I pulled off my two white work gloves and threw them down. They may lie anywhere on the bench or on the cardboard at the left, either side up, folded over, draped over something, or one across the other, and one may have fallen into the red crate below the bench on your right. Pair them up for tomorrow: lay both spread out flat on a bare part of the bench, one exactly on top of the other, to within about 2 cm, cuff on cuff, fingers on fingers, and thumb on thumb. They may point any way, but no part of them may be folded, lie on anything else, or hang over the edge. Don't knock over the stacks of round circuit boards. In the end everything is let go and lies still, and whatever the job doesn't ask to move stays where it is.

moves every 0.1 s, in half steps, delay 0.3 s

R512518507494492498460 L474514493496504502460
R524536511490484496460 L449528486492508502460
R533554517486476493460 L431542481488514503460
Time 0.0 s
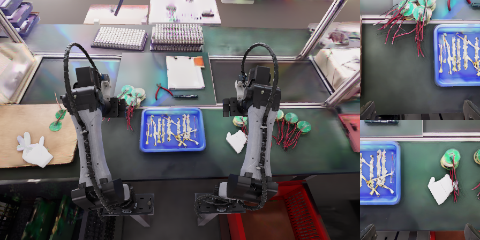C558 R556663363498589545600501504093 L441663360497586550600500504094

R537560522486472493471 L431550481486520503471
R535554526488468493480 L437550481484526501480
R533550525490466494495 L439548481486528501494
R533550525490466494500 L439548479486530499500
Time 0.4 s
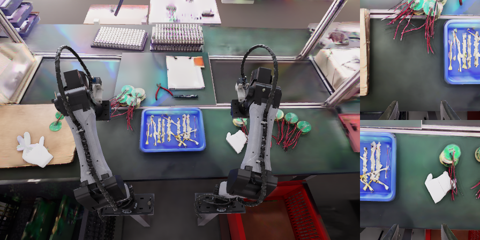C558 R560669363497592539600499509038 L431666357495588547600503505039

R533554523488466495500 L441550477486530499500
R533554521488466495500 L441548477486528499500
R535556522488466495500 L441550477486528497500
R533556519488466495500 L441548477486528497500
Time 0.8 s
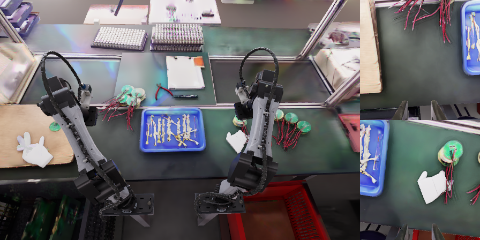C558 R566678366496595530597497522026 L418674354496592540600505498026

R535556520486466493500 L439548477486526497500
R535556520486466493500 L437544479488526499500
R539556518486466493500 L435538481490526502500
R541554516486468491500 L429534481490524504500
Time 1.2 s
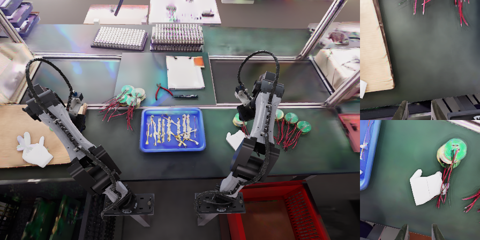C558 R572687370494597522593498536026 L406682350499595532599505488026

R543552516486468491500 L427534479488524505500
R543550518486468491500 L425536477488522505500
R545548520486468491500 L425538477486522503500
R547546520486468491500 L425538475486522503500
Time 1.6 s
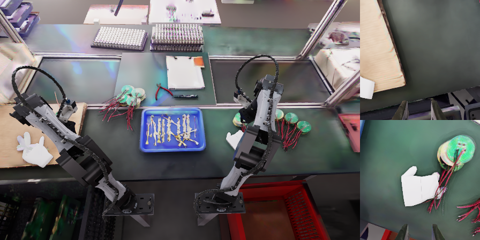C558 R577697372493599513587500550026 L394689347501597526598504479026

R547546520486468491500 L425540475486522503500
R547548518486470491500 L427540473486522501500
R534530509490478494500 L427540473486522501500
R522512503494486496500 L427540475484520501500
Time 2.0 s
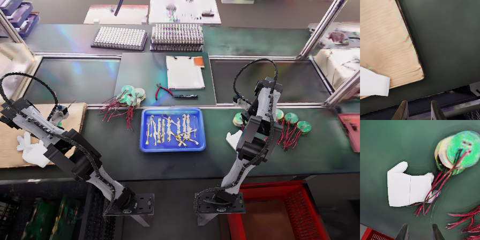C558 R583706375495600504579501562026 L381696344500598520595506471026

R512496499498490498500 L435540473484520501500
R508492498498494498500 L457528478488516499500
R506494498 L465524478490514498500
R506492498 L471518481490512498500
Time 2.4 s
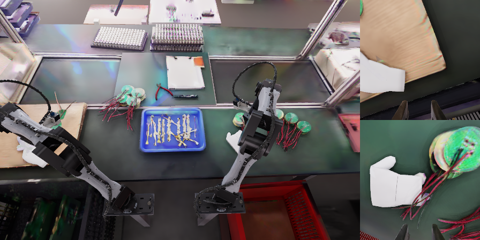C558 R587712377498600500573502569026 L367703340499599513592506462026

R504496496 L471520483490510498500
R500500492 L479522483490508494500
R496504492 L485520483492506494500
R496504494 L489516483492506494500
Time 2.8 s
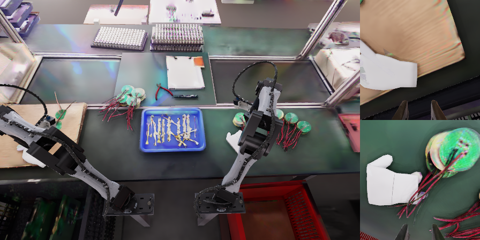C558 R589711378499600501571500570026 L359706338497600509590507457026

L495514484492506492500
L495512486494506492500
L497514486494504492500
L501514482492504490500
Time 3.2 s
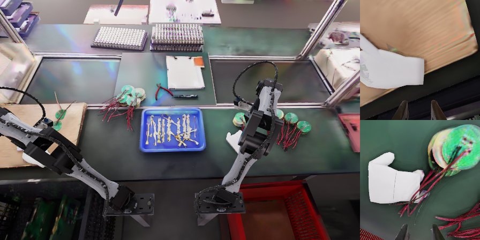C558 R589711377498600499571502570026 L355709337496600507588507454026

L505512486492502490500
L509510488494502490500
L515508487494502490500
L517506487496502490500
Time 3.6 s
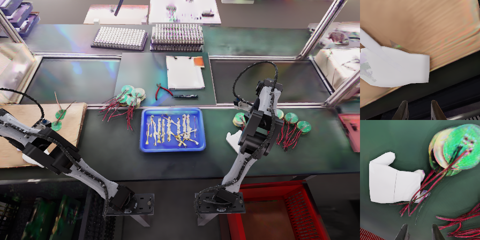C558 R588711377498600499571502570026 L352710337495600506588507452026

L517506487496500490500
L517506489496500490500
L515506489496500490500
L512506493496500492500
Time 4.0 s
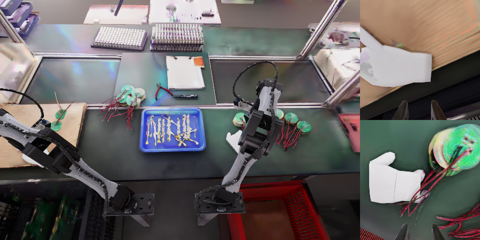C558 R588711377498600499571502570026 L351710337495600505587507452026

L508506496
L502502500
hold
L498498504
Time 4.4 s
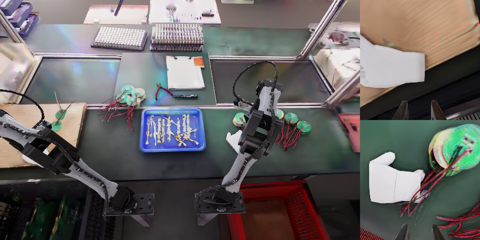C558 R588711377498600499571502570026 L353711335499600503587503452026

hold
hold
hold
R500530502500504500500
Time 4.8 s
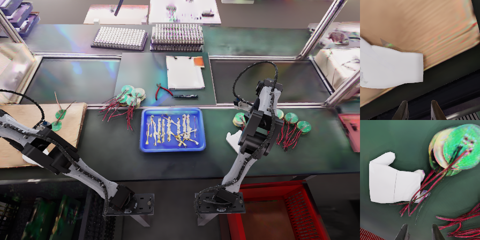C558 R588711377498600499571502570026 L354711335499600503587502452026

R498558502502506500500
R498562500500506500500
R498566500500508500500
R502556508502508500500
R500560504502508500500
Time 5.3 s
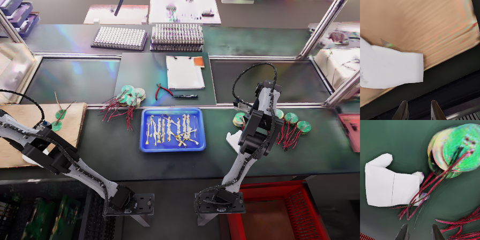C558 R588715377498600499571502570026 L354711335499600503587502452026

R498558500500506500500
R498552500
R500542502
R500536500
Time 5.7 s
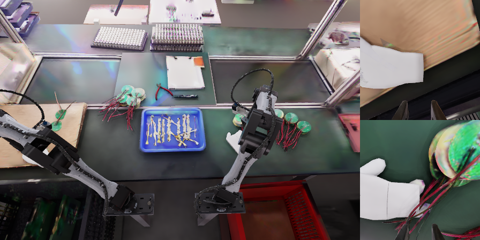C558 R588722377499600499573502568026 L354711335499600503587502452026

R498534498
R496534496
R496536494
R496536492
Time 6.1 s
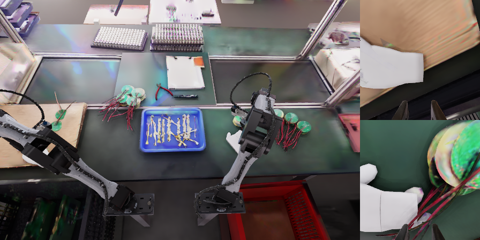C558 R589727377499600500574500567026 L354711335499600503587502452026

R494530492
R496524492
R496520492
R494518492
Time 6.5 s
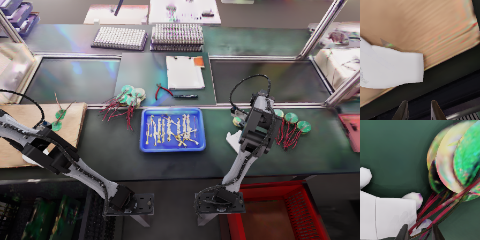C558 R589729378499600501574500567026 L354711335499600503587502452026

R494518490496504504500
R494518490496504504500
R494516490496502504500
R494508496
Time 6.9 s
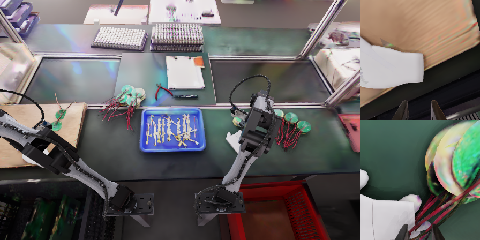C558 R589730378500600501574500567026 L353711335499600503587502452026

R498502500
hold
hold
R498498502500500500495
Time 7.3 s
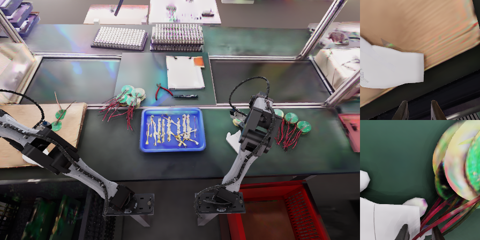C558 R588732377498600499575502567026 L353711335499600503587502452026

R498498502500500500495
R500498500500500500492
R500498500500500500492
R500500500500500500492
R500498500500500500493
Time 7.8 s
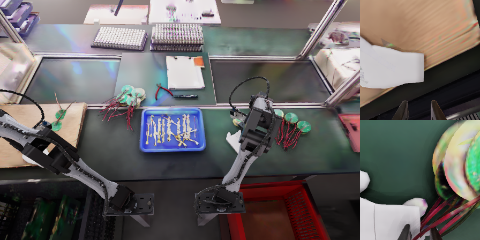C558 R588732377498600499575502566021 L353711335499600503587502452026

R500498500500500500494
R500500500500500500495
R500498500500500500495
R500498500500500500495
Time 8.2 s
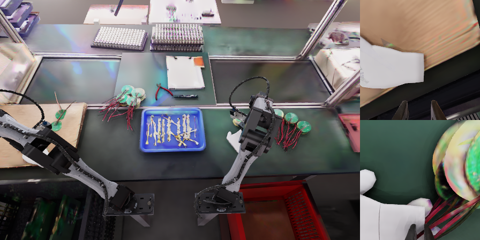C558 R588732377498600499575502566010 L353711335499600503587502452026

R500498500500500500495
R500500500500500500506
hold
hold
hold
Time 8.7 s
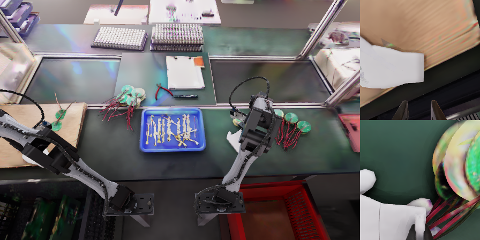C558 R588732377498600499575502566009 L353711335499600503587502452026

R494476496
R490454492
R483426485
R477402483
R469382479506500496500
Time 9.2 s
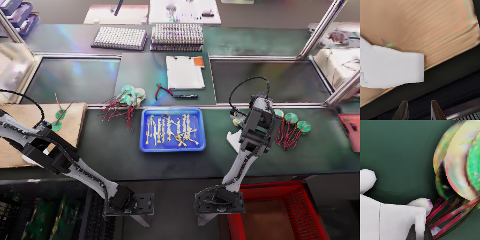C558 R588732376498600498575503566009 L353711335499600503587502452026

R463378474
R459380468
R458382464
R456378460504500498500
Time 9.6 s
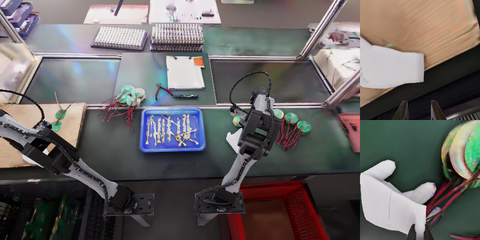C558 R585721374498600498575503566009 L353711335499600503587502452026

R454374456506500498500
R454368454512500497500
R456366456516500495500
R458368458524500493500
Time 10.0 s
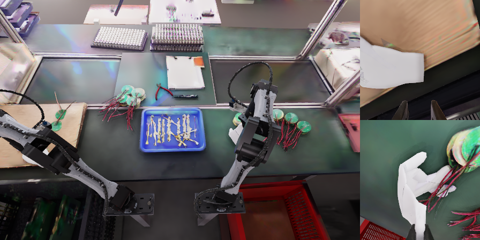C558 R580705370499600500575501566009 L353711335499600503587502452026

R460372462528500491500
R465382466530500491500
R471390473532500491500
R477406477530500491500
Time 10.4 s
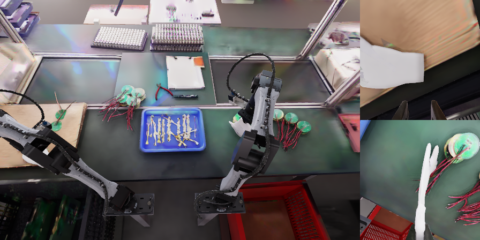C558 R574685366502600509575492566009 L353711335499600503587502452026

R481418483530500491500
R484432489526500493500
R488442493524500493500
R492458498518500495500
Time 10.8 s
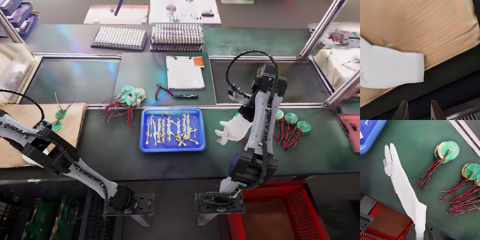C558 R570670362506597523574480564009 L353711335499600503587502452026

R494470498514500497500
R498476500510500496500
R498478502510500496500
R498478502510500496500
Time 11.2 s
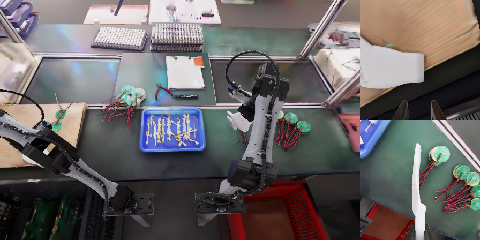C558 R569665360508595530574474563009 L353711335499600503587502452026

R498480502510500496500
R498482502510500496500
R500484502510500496500
R502490504506500496500
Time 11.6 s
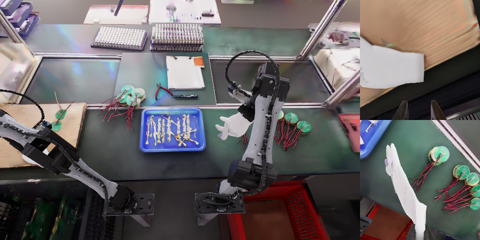C558 R568664360508595531574474562009 L353711335499600503587502452026

R504496506
R504500506
R504502506
R504504504
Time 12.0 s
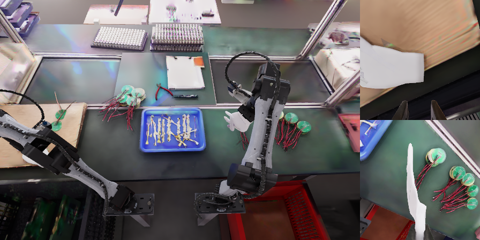C558 R568662360509594534573471561009 L353711335499600503587502452026

R504504504
R502504502
R502504502
hold
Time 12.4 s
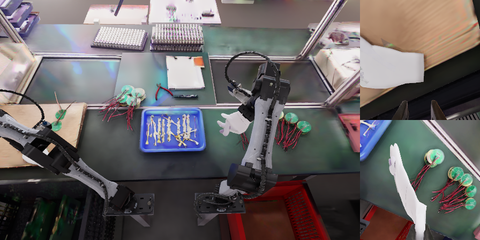C558 R568661360509593535573470561009 L353711335499600503587502452026

hold
hold
hold
hold
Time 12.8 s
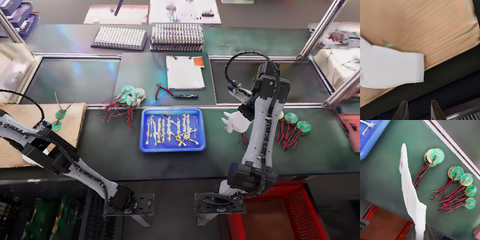C558 R568662361509593534573470561009 L353711335499600503587502452026

hold
hold
hold
hold
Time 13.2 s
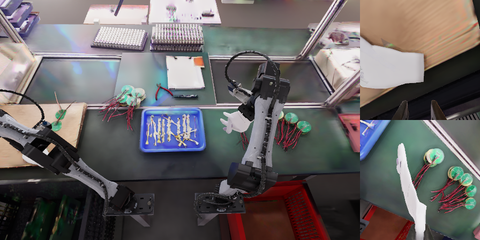C558 R568661361509593535573470561009 L353711335499600503587502452026

hold
hold
hold
hold
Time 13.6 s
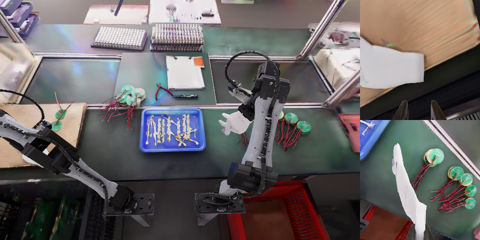C558 R568661361509593535573470561009 L353711335499600503587502452026

hold
hold
hold
hold
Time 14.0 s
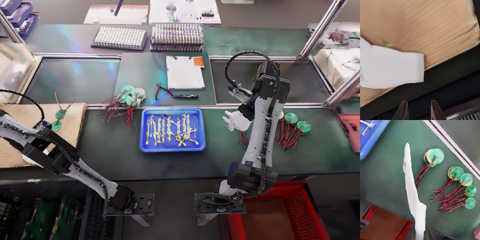C558 R568661361509593535573470561009 L353711335499600503587502452026

hold
hold
hold
hold
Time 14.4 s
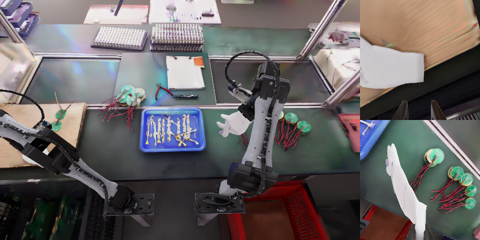C558 R568662361509593534573470561009 L353711335499600503587502452026

hold
hold
hold
hold
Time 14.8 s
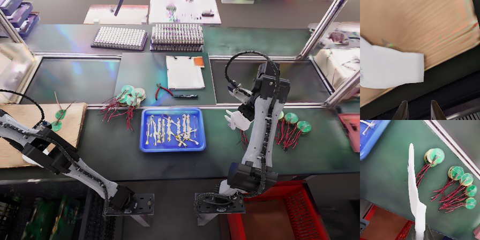C558 R568662361509593534573470561009 L353711335499600503587502452026

hold
hold
hold
hold
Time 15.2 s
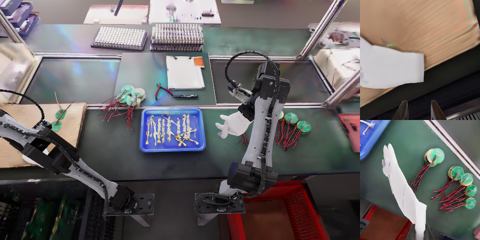C558 R568662361509593534573470561009 L353711335499600503587502452026

hold
hold
hold
hold
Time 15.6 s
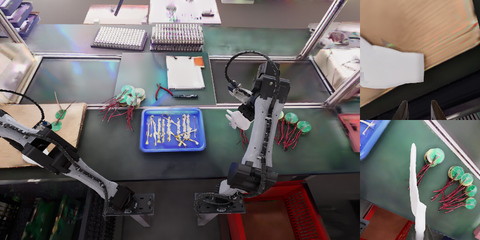C558 R568662361509593534573470561009 L353711335499600503587502452026

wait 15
R488500501504502504500
R474500503506506506500
R454502504509510512500
R438502503513514517500
R424500503517520521500
R416496506519524523500
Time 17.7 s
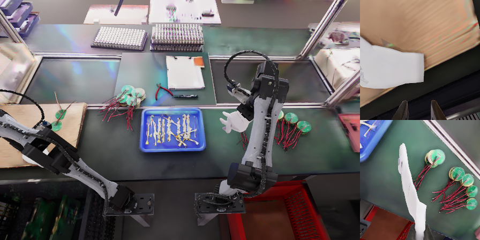C558 R566662361508593535574471561009 L353711335499600503587502452026

R434494509517522521500
R435496511517524523500
R431498513517526525500
R417498512519526525500
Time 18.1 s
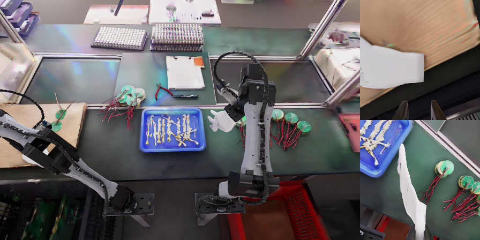C558 R553662361502592539579474556009 L353711335499600503587502452026

R415494514519528527500
R419494516521532529500
R421494519519534531500
R449494518517528523500
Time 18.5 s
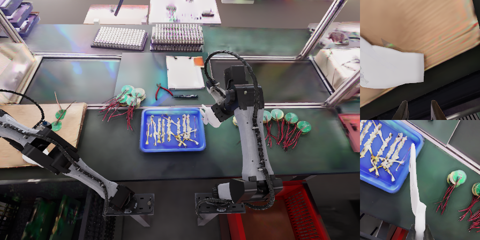C558 R540663362495590543585481550009 L353711335499600503587502452026

R447490520517528525500
R439490521517528525500
R421490519517526529500
R445490520515524523500
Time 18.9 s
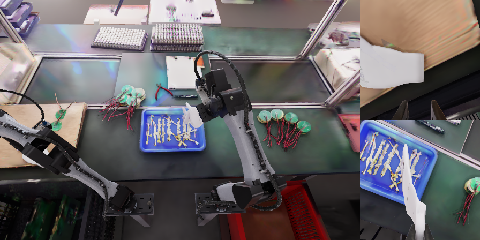C558 R527663362488587548591490541009 L353711335499600503587502452026

R447492522515526525500
R439492525515526527500
R417494524515524531500
R441494525513520525500
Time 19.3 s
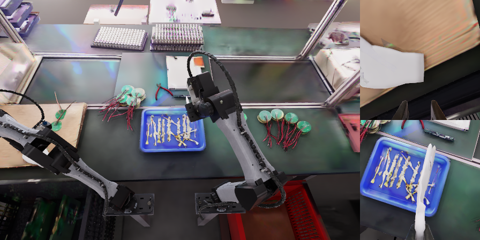C558 R516663363483584552594498534009 L353711335499600503587502452026

R441496527511522527500
R435496527511524529500
R415496526511522532500
R437496525509520526500
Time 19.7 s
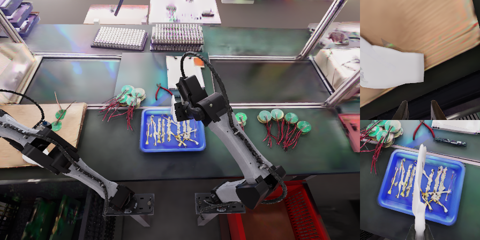C558 R504663363477580556596509528009 L353711335499600503587502452026

R439496529509520528500
R433492527509522530500
R415492526508520534500
R435494523507516528500
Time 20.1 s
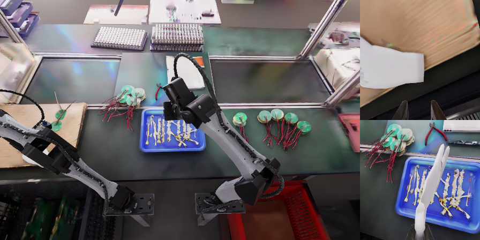C558 R493663364471576558595520522009 L353711335499600503587502452026

R435490527507518530500
R429486527507518532500
R411488524506518536500
R431486523507514530500
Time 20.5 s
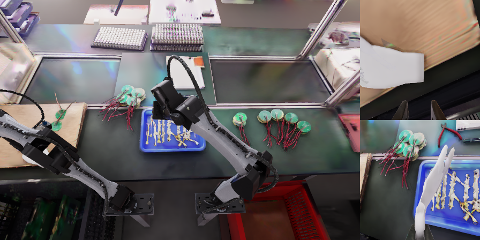C558 R482664365465573559593532517009 L353711335499600503587502452026

R433476525509516532500
R427468527508516536500
R409470526506516540500
R427474525507512532500
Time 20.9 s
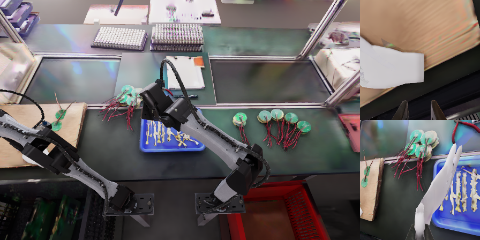C558 R470666366459570559590543512009 L353711335499600503587502452026

R429470525504512534500
R425464525504514538500
R405462522502512544500
R425470519504510536500
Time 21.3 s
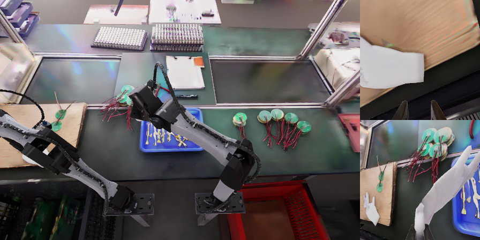C558 R459667367454566559584553507009 L353711335499600503587502452026

R425472519500508536500
R421468519500508538500
R403464520498508542500
R423470513500506534500
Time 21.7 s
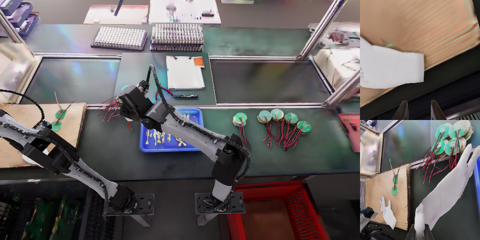C558 R448667368448561559577564502009 L353711335499600503587502452026

R423474513497504534500
R419472514496504536500
R405468518496504540500
R397478513494504540500
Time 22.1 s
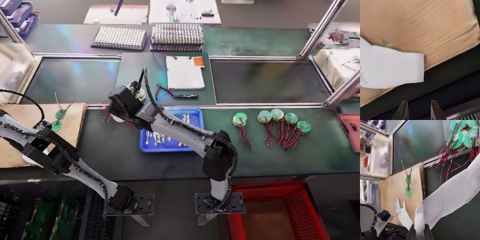C558 R436667369442557558568573498009 L353711335499600503587502452026

R397486511492504540500
R407484512492504538500
R407484512492502536500
R407486512492502536500
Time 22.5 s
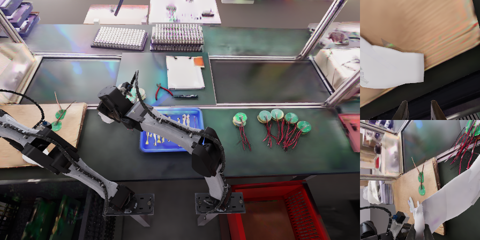C558 R423667371435551556558581493009 L353711335499600503587502452026

R415484510495502532500
R418502508493502528500
R418512506493500526500
R440504507497502522500
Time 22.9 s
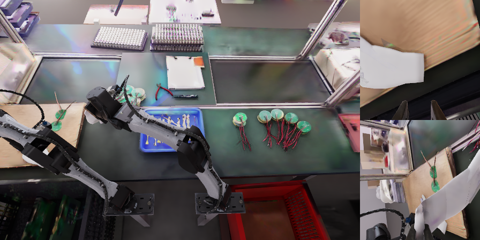C558 R410669372429547553547587487009 L353711335499600503587502452026

R450516504495502516500
R456520500495502514500
R464522496493502512500
R476536489492500506500
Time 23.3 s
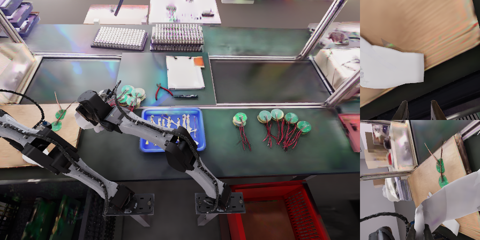C558 R399675372426545550541589481009 L353711335499600503587502452026

R501544480492502500500
R521552473490502494500
R544554466489502487500
R558530461491502488500
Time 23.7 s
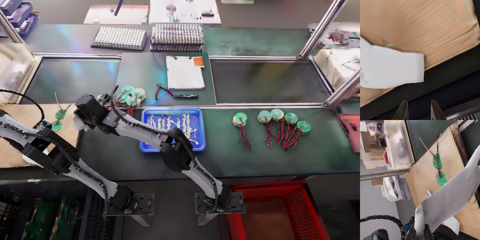C558 R396680371426546548540589477009 L353711335499600503587502452026

R547502470494502494500
R549488468496502496500
R554488464496502496500
R552494466
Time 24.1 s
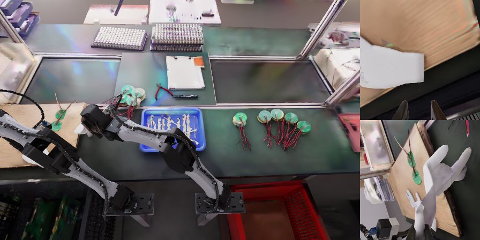C558 R402695366432558544550581470009 L353711335499600503587502452026

R552504464496502494500
R554512464496502492500
R545510470496502494500
R549514468496502492500
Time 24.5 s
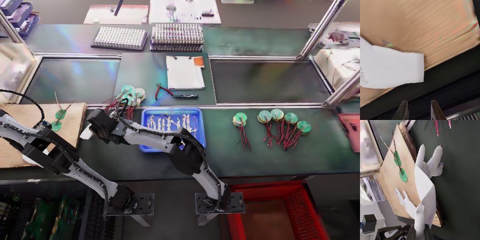C558 R410698361435564541554577466009 L353711335499600503587502452026

R551520468494502490500
R545516474496502492500
R547522472494502490500
R549528470494502490500
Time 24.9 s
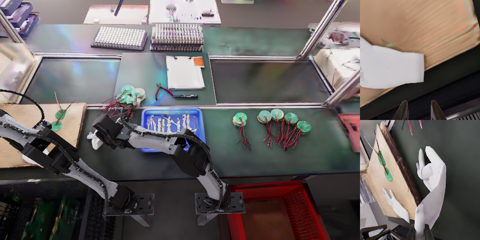C558 R418705356440570538560571463009 L353711335499600503587502452026

R543520474494502492500
R543528474494500490500
R541532474495500488500
R547542472493502486500
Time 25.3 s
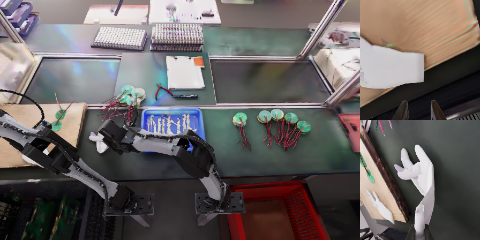C558 R425712351446577535565564459009 L353711335499600503587502452026

R545546472493502486500
R533528481494502490500
R527524485496502492500
R523522487498502494500
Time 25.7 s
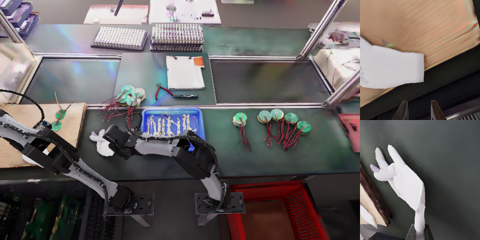C558 R431720347453583530570556456009 L353711335499600503587502452026

R525526487498502494500
R525528487498500494500
R518524491
R514520495500502498500
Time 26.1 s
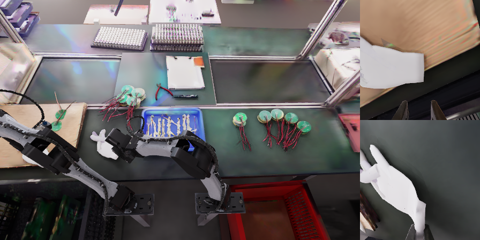C558 R435725345457586527573551454009 L353711335499600503587502452026

R510518494
R506512498
R508516496502500498500
R510520496
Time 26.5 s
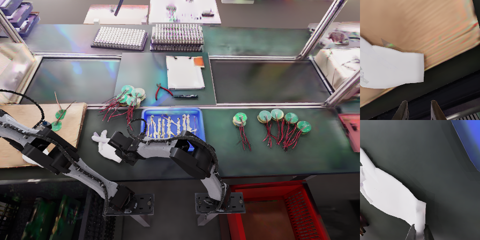C558 R437728343459588526574548453009 L353711335499600503587502452026

R510524496
R510524496
R508518498
R506514498
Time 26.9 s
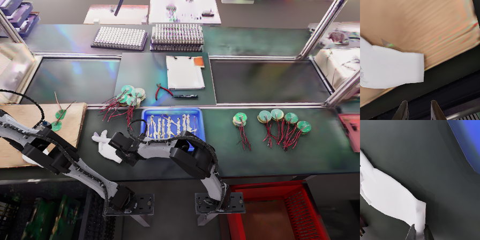C558 R438729343459588525574548453009 L353711335499600503587502452026

R506514498
R506514498
R506514498
R506512498
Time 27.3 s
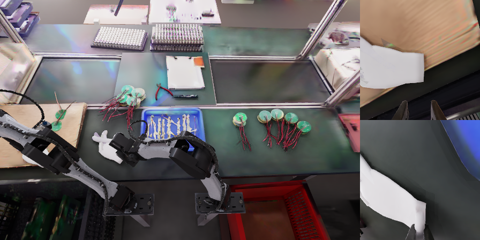C558 R438730343459587525574548453009 L353711335499600503587502452026

R504510500
R504506502
R504504504
R504502504
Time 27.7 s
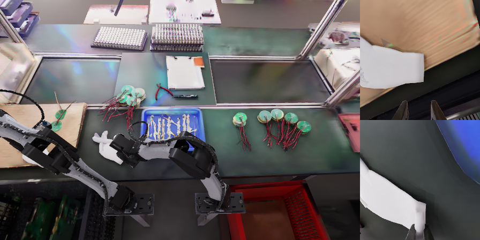C558 R438731342459588525574548453009 L353711335499600503587502452026

R502502502
hold
hold
hold
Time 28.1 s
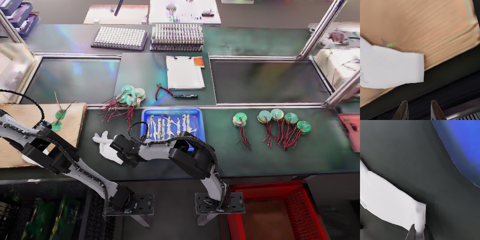C558 R439732342459588526574548453009 L353711335499600503587502452026

hold
hold
R500500500500500500525
R500500500500500500525
R500500500500500500516
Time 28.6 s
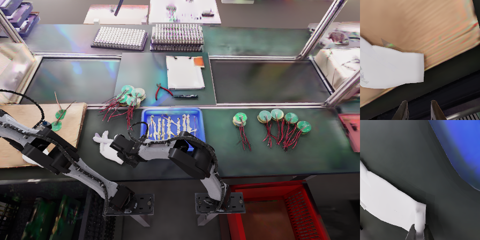C558 R439732342460588526574548453009 L353711335499600503587502452026

hold
hold
hold
R502470498
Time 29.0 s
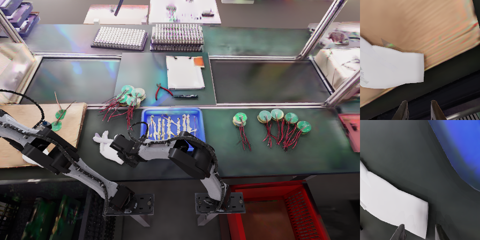C558 R439732342460588527574548453033 L353711335499600503587502452026

R504440498
R504426498
R508396502504498504500
R518378505506496506500
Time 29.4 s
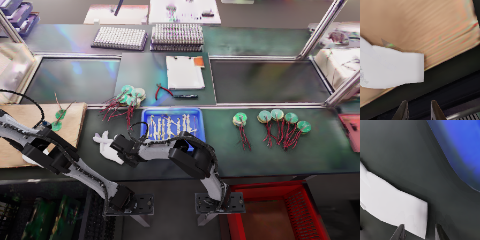C558 R440732342461588526575547453033 L353711335499600503587502452026

R522392505506496504500
R536400510508494502500
R550408512510492500500
R553418514508494498500
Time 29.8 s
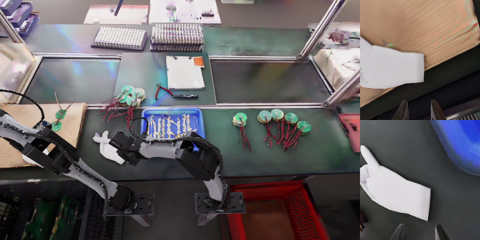C558 R441725341462589526576546454033 L353711335499600503587502452026

R565420517510492498500
R575432515512490497500
R583440514512488495500
R587438514512488495500
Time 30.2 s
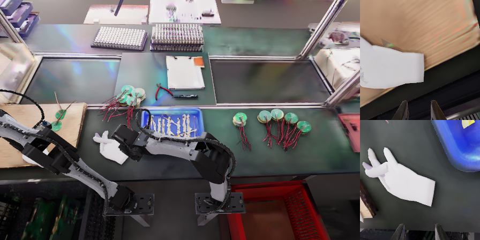C558 R446711343459587528577549459033 L353711335499600503587502452026

R587438514514486495500
R588440512514484495500
R590442510512484495500 L502520500
R588442510512482495500 L504540500
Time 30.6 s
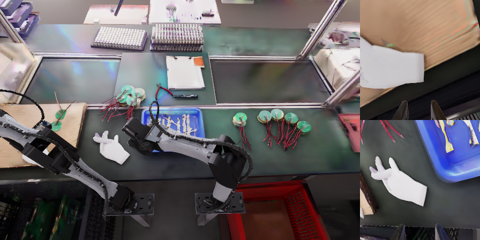C558 R457703345460586532580550466033 L353711335499600503587502452026

R588444508512482495500 L506558498
R586446504512480495500 L500552502502498504500
R586448502512480495500 L492540506506498508500
R584448502510480494500 L488532507506496510500
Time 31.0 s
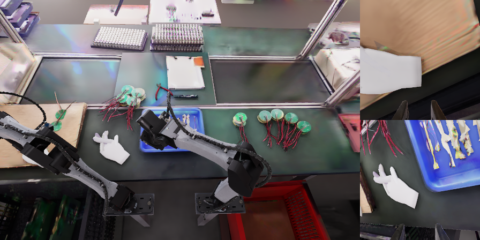C558 R468696348460585536583550473033 L354714335501600502588500452026

R584450500510480494500 L488526507506496510500
R582450500510478496500 L490520508506498510500
R576448497512478497500 L490514508506498508500
R552454494510480500500 L492506506506498508500
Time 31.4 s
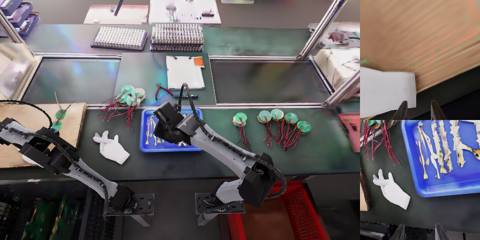C558 R483688352461583539586549483033 L356725334503600501588497452026

R540456492508482500500 L492502506504498508500
R532456493508484502500 L494502506504498506500
R532452497510486504500 L496498504504498506500
R528450497510488506500 L494500504504498504500
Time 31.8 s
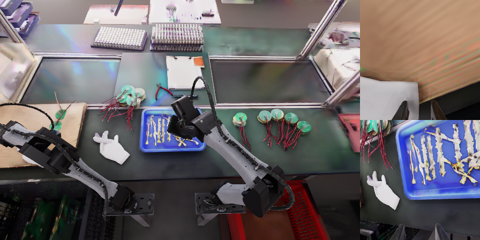C558 R495684354462583541589545490033 L356729334502600502588499452026

R522452495510488506500 L494500504504498504500
R516454495510490506500 L496500504
R514458495508492508500 L496502504
R512458495508492508500 L496504506
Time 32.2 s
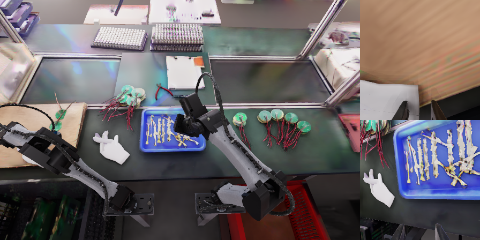C558 R501681354462583540590544495033 L356730334501600502588500452026

R514458497510494508500 L496504506
R512456497510494508500 L496506504
R508460494508494508500 L496504504
R502462494508496508500 L496504504
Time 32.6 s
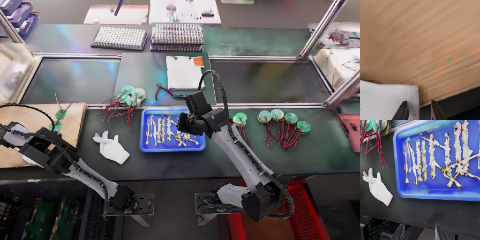C558 R503680355461583540590543498033 L356730334501600502588500452026

R498466494508496508500 L496504506
R498468494506498510500 L496504506
R498466494508498510500 L496502506
R498466494506498510500 L496502504
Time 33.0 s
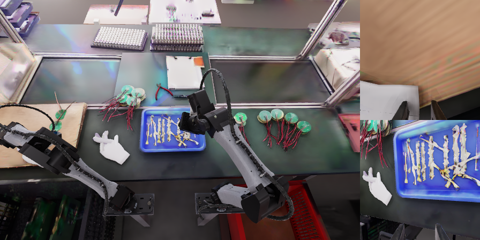C558 R505679355461583540590543499033 L356730334501600502588500452026

R498470496506498508500 L496502504
R498480498504498506500
R498496498
hold
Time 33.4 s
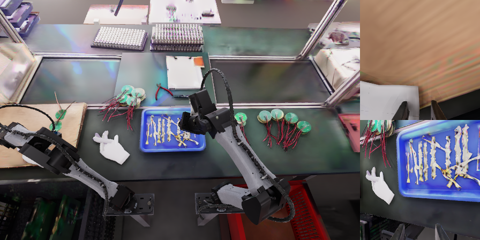C558 R505676354459581541589545501033 L356731334500600502588501453026

hold
hold
hold
hold
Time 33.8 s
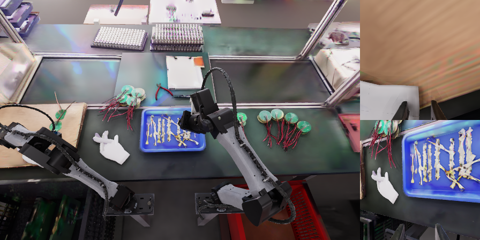C558 R504674354456580542588547502033 L356731334500600502588501453026

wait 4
L500500500500500500495
L502502500500500500495
L502500498498500500492
L504500498498500498492
L506500496498500498492
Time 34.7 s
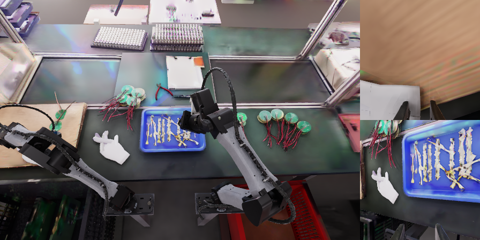C558 R504674354456580542588547502033 L355731335499600504588502453023

L506500494498500498493
L508500494496500496494
L508500494498500496495
L506500496498500498495
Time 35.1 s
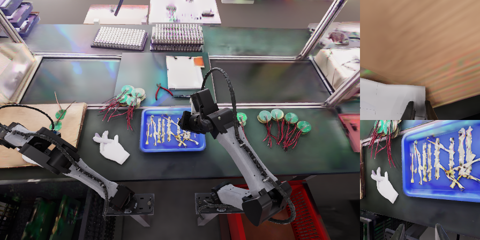C558 R505674354457580542588547502033 L354731335498600504588504453012

L506502494498500498495
L506502496498500498495
L506502496498500498506
L506500496
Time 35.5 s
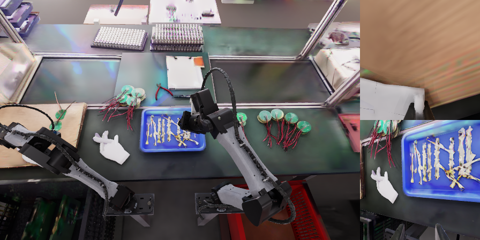C558 R505675354457580542588547502033 L354731335498600504588504453009

L506500496
L506500496
L506500496
L506500496
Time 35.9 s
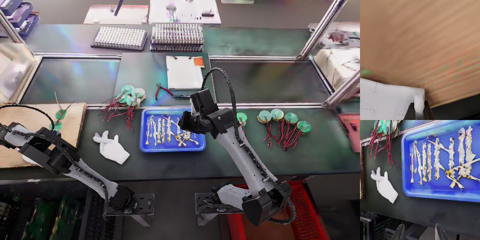C558 R505675354457580542588547502033 L354731335498600504588504453009

L506500494
L506500494
L506500496
L506500496
L506500496
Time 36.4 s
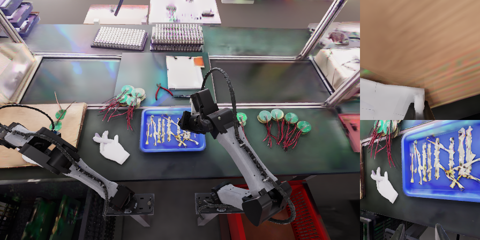C558 R505675354457580542588547502033 L354731335498600504588504453009

L504500496
L504500496
L500478500
L494458502
L482434507
L459418518504500508500
L447410528507500516500
L447410526507500518500
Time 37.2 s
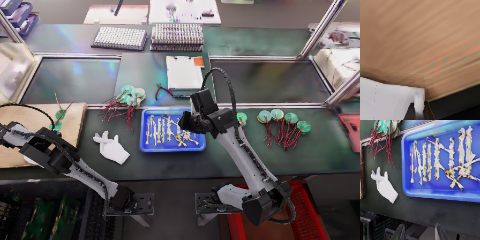C558 R505675354457580542588547502033 L356728334502600502588499453009

L445408528511500523500
L441408529513500527500
L439404531515500533500
L434398535518500537500
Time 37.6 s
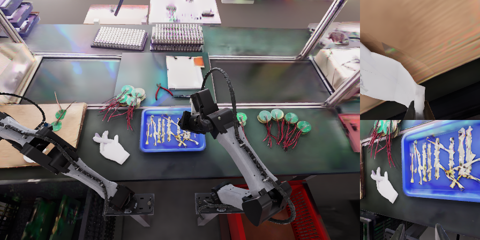C558 R505675354457580542588547502033 L351714337498600504588504453009

L434392535520500543500
L434390535522500547500
L436386535524500549500
L434374537526500555500
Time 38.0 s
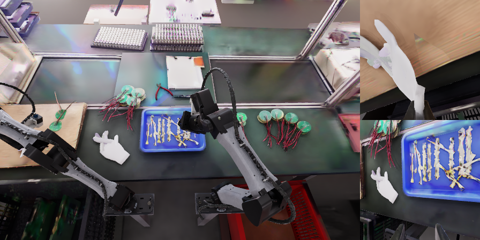C558 R505675354457580542588547502033 L345702339488599509587515454009

L434362537527500559500
L438358535529500559500
L443354531529500559500
L447350530529500559500
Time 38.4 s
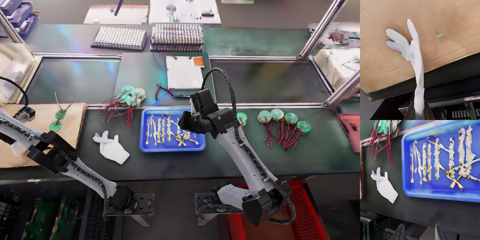C558 R505675354457580542588547502033 L340691342474595516584530455009

L451360528526500555500
L453370526524500551500
L457388524522500543500
L463404522518500537500
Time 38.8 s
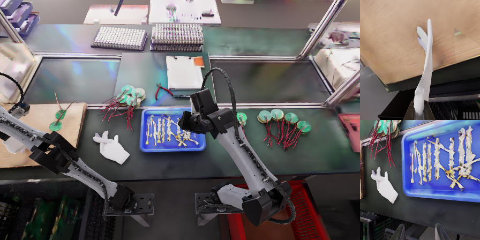C558 R505675354457580542588547502033 L336682344462590522579543458009

L467418521517500533500
L469440519513500527500
L471458519511500523500
L471458519511500523500
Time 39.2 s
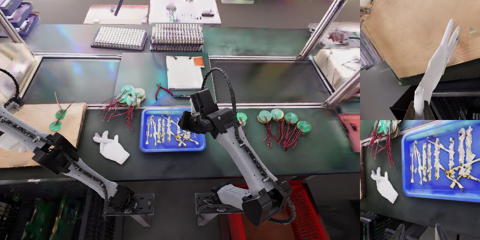C558 R505675354457580542588547502033 L334673345454585526575553460009

L471460517511500523500
L475456515509500520500
L484460509507500516500
L490464506507500514500
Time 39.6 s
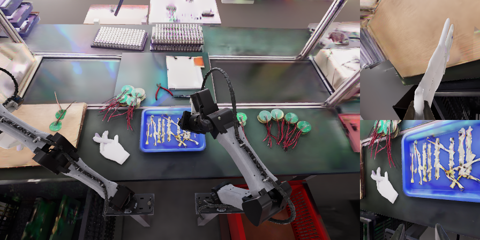C558 R505675354457580542588547502033 L333672346452584527574555460009

L492488504504498506500
hold
L498494500
L498496498
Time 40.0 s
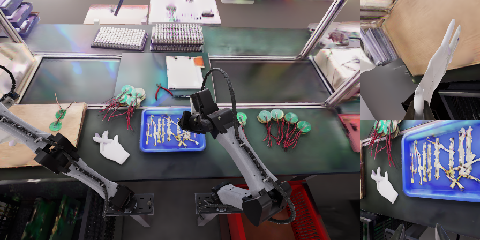C558 R505675354457580542588547502033 L330667348446578530569562463009

hold
L500508498
L500508498
L500508498
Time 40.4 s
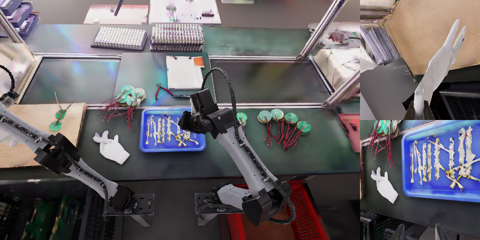C558 R505675354457580542588547502033 L330666348444577531568564464009

L500508498
L500508498
L500508500
L500506500
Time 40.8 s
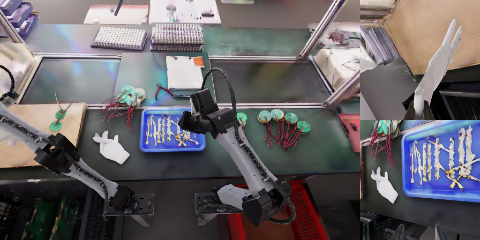C558 R505675354457580542588547502033 L330666348444577531568564464009

hold
L500504500
L514504505498502496500
L526502509496502496500
L547500518494502492500
L565494523494502490500
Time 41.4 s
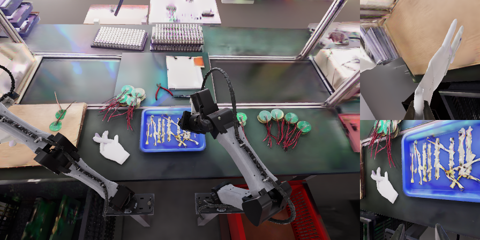C558 R505675354457580542588547502033 L330666348444577530568563464009

L583476526496502492500
L593470522496502492500
L581470514498500494500
L579472514498498494500
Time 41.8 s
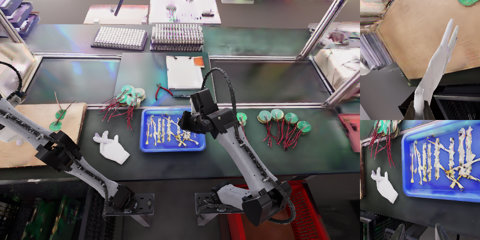C558 R505675354457580542588547502033 L335670352449581529571558460009

L581480514496498492500
L589486518496498490500
L595488522497500488500
L597488518497498488500
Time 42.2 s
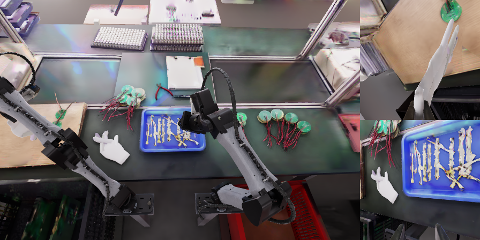C558 R505675354457580542588547502033 L347667357453584528572555458009

L589486514496498490500
L591494514496498490500
L591498514496496490500
L582498510496496492500
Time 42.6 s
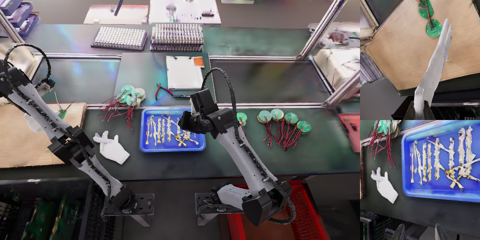C558 R505675354457580542588547502033 L361667363459587527574550455009

L578502511496496492500
L578512509496496492500
L560510501496496494500
L558516499496496494500
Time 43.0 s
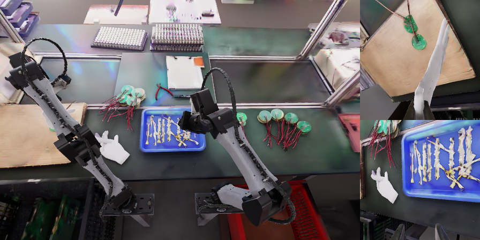C558 R505675354457580542588547502033 L375669369464590526576544453009

L554518500
L562530493500496498500
L568532493502498498500
L563530485
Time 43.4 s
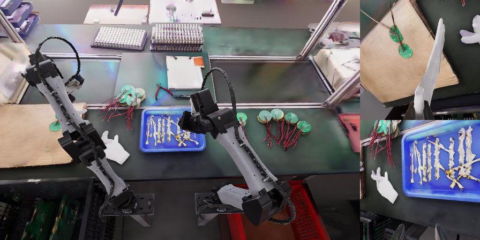C558 R505675354457580542588547502033 L385674370469592522579538451009

L557530478506496502500
L535514484506496504500
L535512484508496504500
L539520480508496504500
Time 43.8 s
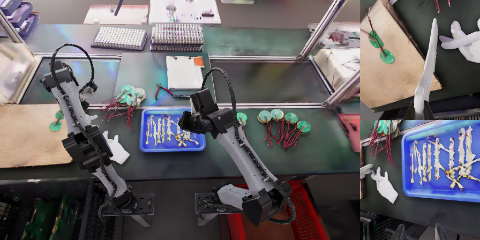C558 R505675354457580542588547502033 L396682368472594519580533450009

L539522474
L545518474506498504500
L547518474506498504500
L545520474504498504500
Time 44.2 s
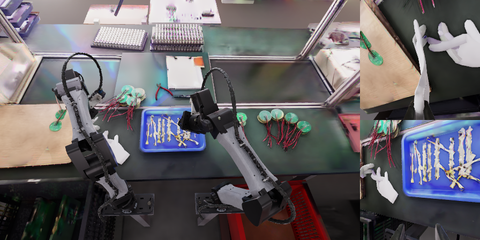C558 R505675354457580542588547502033 L403688364472594519580534451009

L547524472
L541524474506496504500
L541526472504498502500
L525512481504498502500
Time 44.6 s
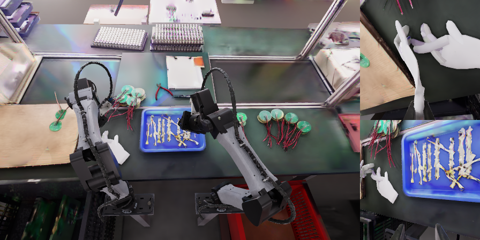C558 R505675354457580542588547502033 L413694359472594519580534450009

L519508487506496504500
L517510489504496504500
L521512485
L517508487
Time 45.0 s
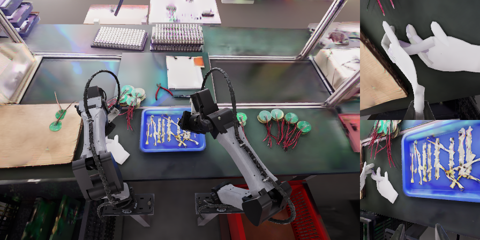C558 R505675354457580542588547502033 L419698355472594520580534451009

L513506489
L511504488
L509504488
L509504488
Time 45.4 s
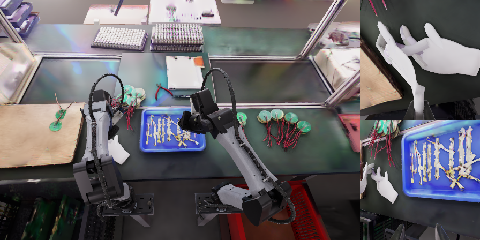C558 R505675354457580542588547502033 L422701354471594520580535451009

L509504488
L506502490
L502498492
L500496494
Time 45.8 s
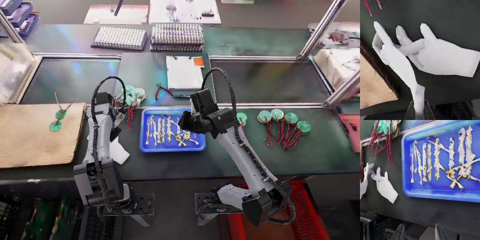C558 R505675354457580542588547502033 L424703352471593520580535452009

L498494494
L498494494
L498496494
L500498494
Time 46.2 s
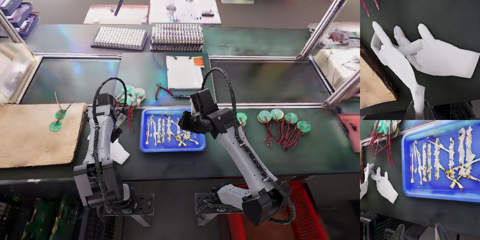C558 R505675354457580542588547502033 L425704352471593520580536452009

L500500496
L502502496
L500502496
hold
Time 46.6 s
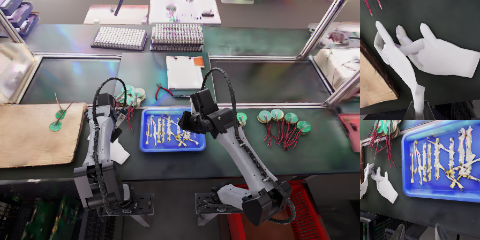C558 R505675354457580542588547502033 L425703352470593521580537453009

hold
hold
hold
L516522491
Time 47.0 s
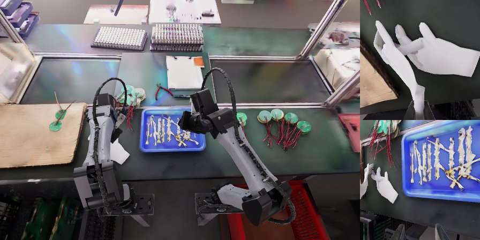C558 R505675354457580542588547502033 L425703351470593521580537452009

L531544481
L543562478
L543560484506498500500
L536554494510496500500
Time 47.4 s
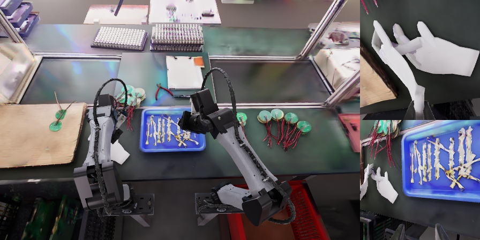C558 R505675354457580542588547502033 L426705350470593519580536451009

L532550499512494501500
L528546503512494501500
L522542507512494501500
L514526511512494501500
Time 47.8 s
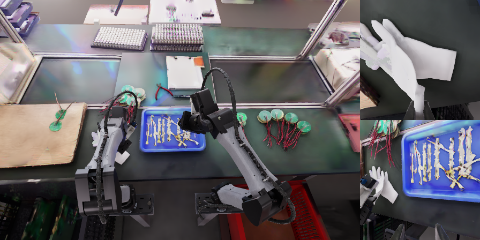C558 R505675354457580542588547502033 L434716344471594517579534448009

L509520512512494501500
L509518514510494500500
L510520510508496500500
L508516510508496500500
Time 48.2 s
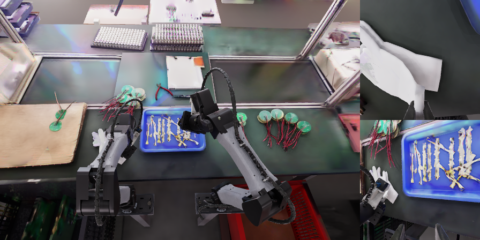C558 R505675354457580542588547502033 L438723342470594517579534449009

L506516508506498500500
L506516508
L506518508
L506518508
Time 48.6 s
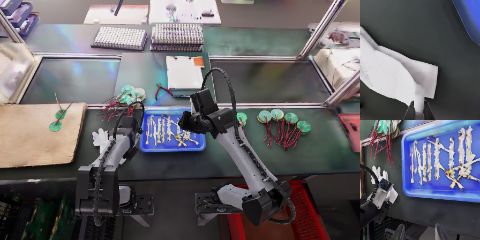C558 R505675354457580542588547502033 L439726342470593519580536451009

L504516508
L502510508
L502506508
L502504508
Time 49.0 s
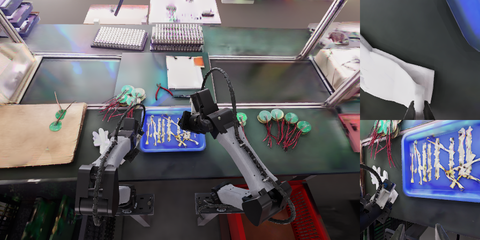C558 R505675354457580542588547502033 L440729341470593520579536451009

L502504508
L500504506
L500504506
L500502504
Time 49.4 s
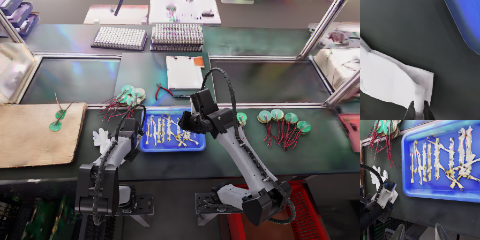C558 R505675354457580542588547502033 L440729342470593521580536452009

hold
hold
hold
hold
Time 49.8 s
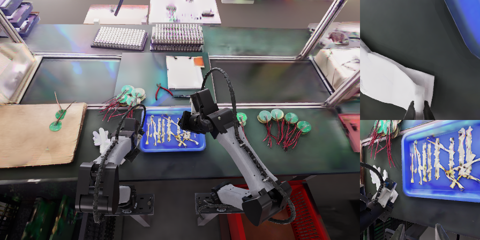C558 R505675354457580542588547502033 L440730342470593521580537452009

hold
L500500494
L501500488500504500500
L503500484500508500500
L503496484500510500500
L502492492502508500500
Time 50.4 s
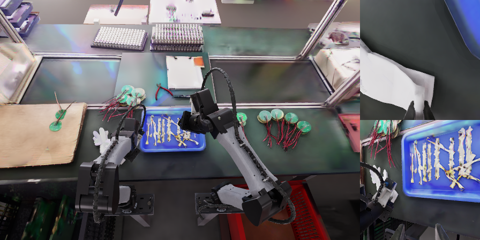C558 R505675354457580542588547502033 L440730342470593521580537452009

L502494496500506500500
L502496496
L502496496
L500496496
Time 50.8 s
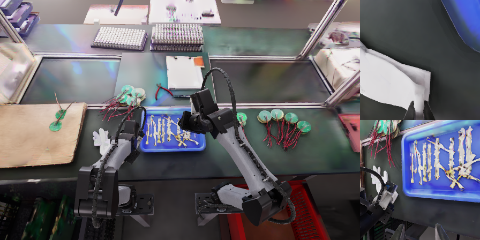C558 R505675354457580542588547502033 L440730340470593522579537451009

L500496496
L500496498
hold
hold
hold
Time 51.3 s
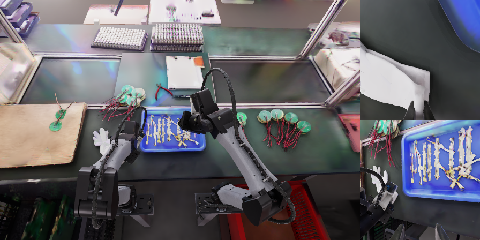C558 R505675354457580542588547502033 L440730340470593522578537450009

hold
hold
L502500500502500498525
L502500500502500498525
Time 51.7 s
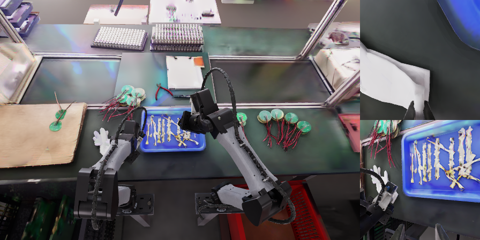C558 R505675354457580542588547502033 L440730340470593522577537449009

L502500500500500498516
hold
hold
hold
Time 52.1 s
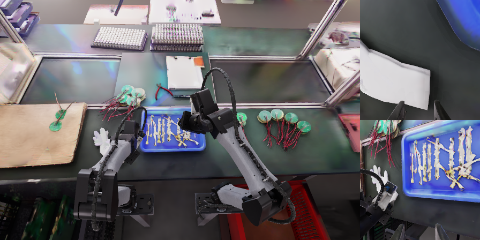C558 R505675354457580542588547502033 L440729340470593523577537449032

L502466498
L502430498
L494400500504500496500
L486386503510502492500
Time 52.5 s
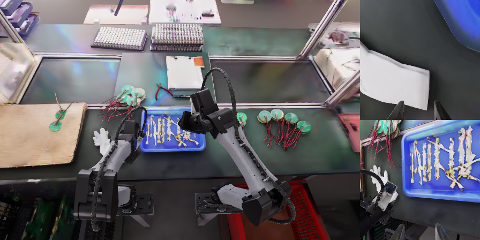C558 R505675354457580542588547502033 L440729340471593523578537449033

L474400491509504486500
L467412485507506482500
L459424484509512474500
L454428492515518469500
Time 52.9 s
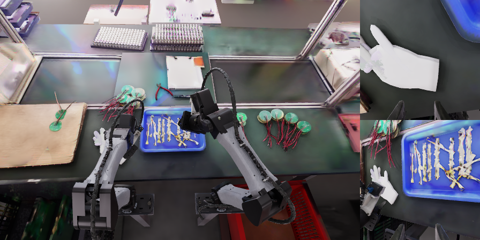C558 R505675354457580542588547502033 L439715342473592527579537451033

L450430498524524463500
L454432504528530459500
L458432510532534457500
L459432514536536458500
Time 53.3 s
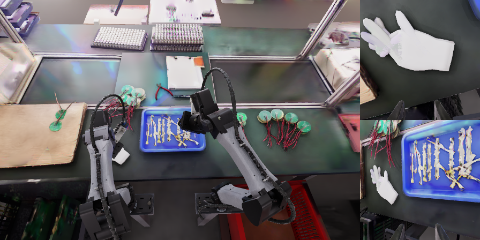C558 R505675354457580542588547502033 L429704338483594531585530456033

L485450517529532469500
L509464516523528481500
L529478515516524491500
L522482511510514492500
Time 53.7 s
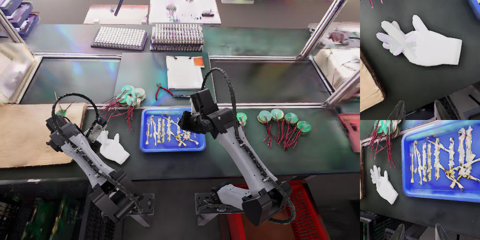C558 R505675354457580542588547502033 L416696337502591542588519456033

L512482511508508496500
L508484510508504496500
L504486508506502498500
L502492506
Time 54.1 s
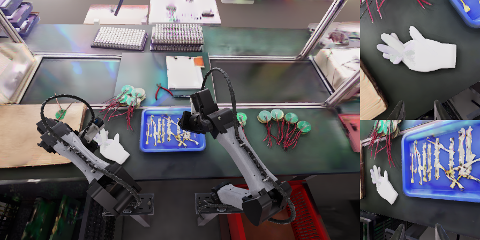C558 R505675354457580542588547502033 L418694338511588546584517449033

L500496502
hold
hold
hold
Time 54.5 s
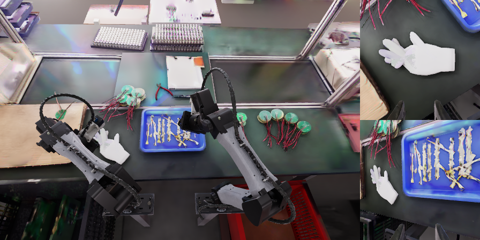C558 R505675354457580542588547502033 L419692339512587548583517448033

hold
hold
hold
hold
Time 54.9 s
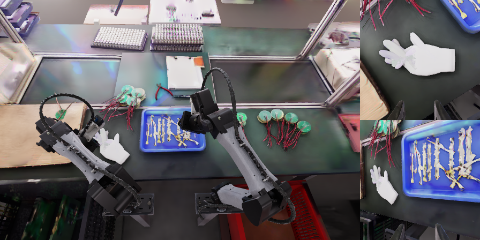C558 R505675354457580542588547502033 L419692339513586549583517448033

hold
hold
hold
hold
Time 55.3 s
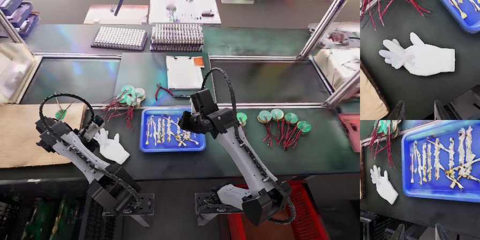C558 R505675354457580542588547502033 L419692339513586549583517448033

hold
hold
hold
hold
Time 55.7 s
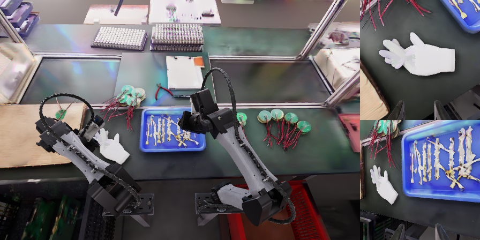C558 R505675354457580542588547502033 L419692339513586549583517448033

done
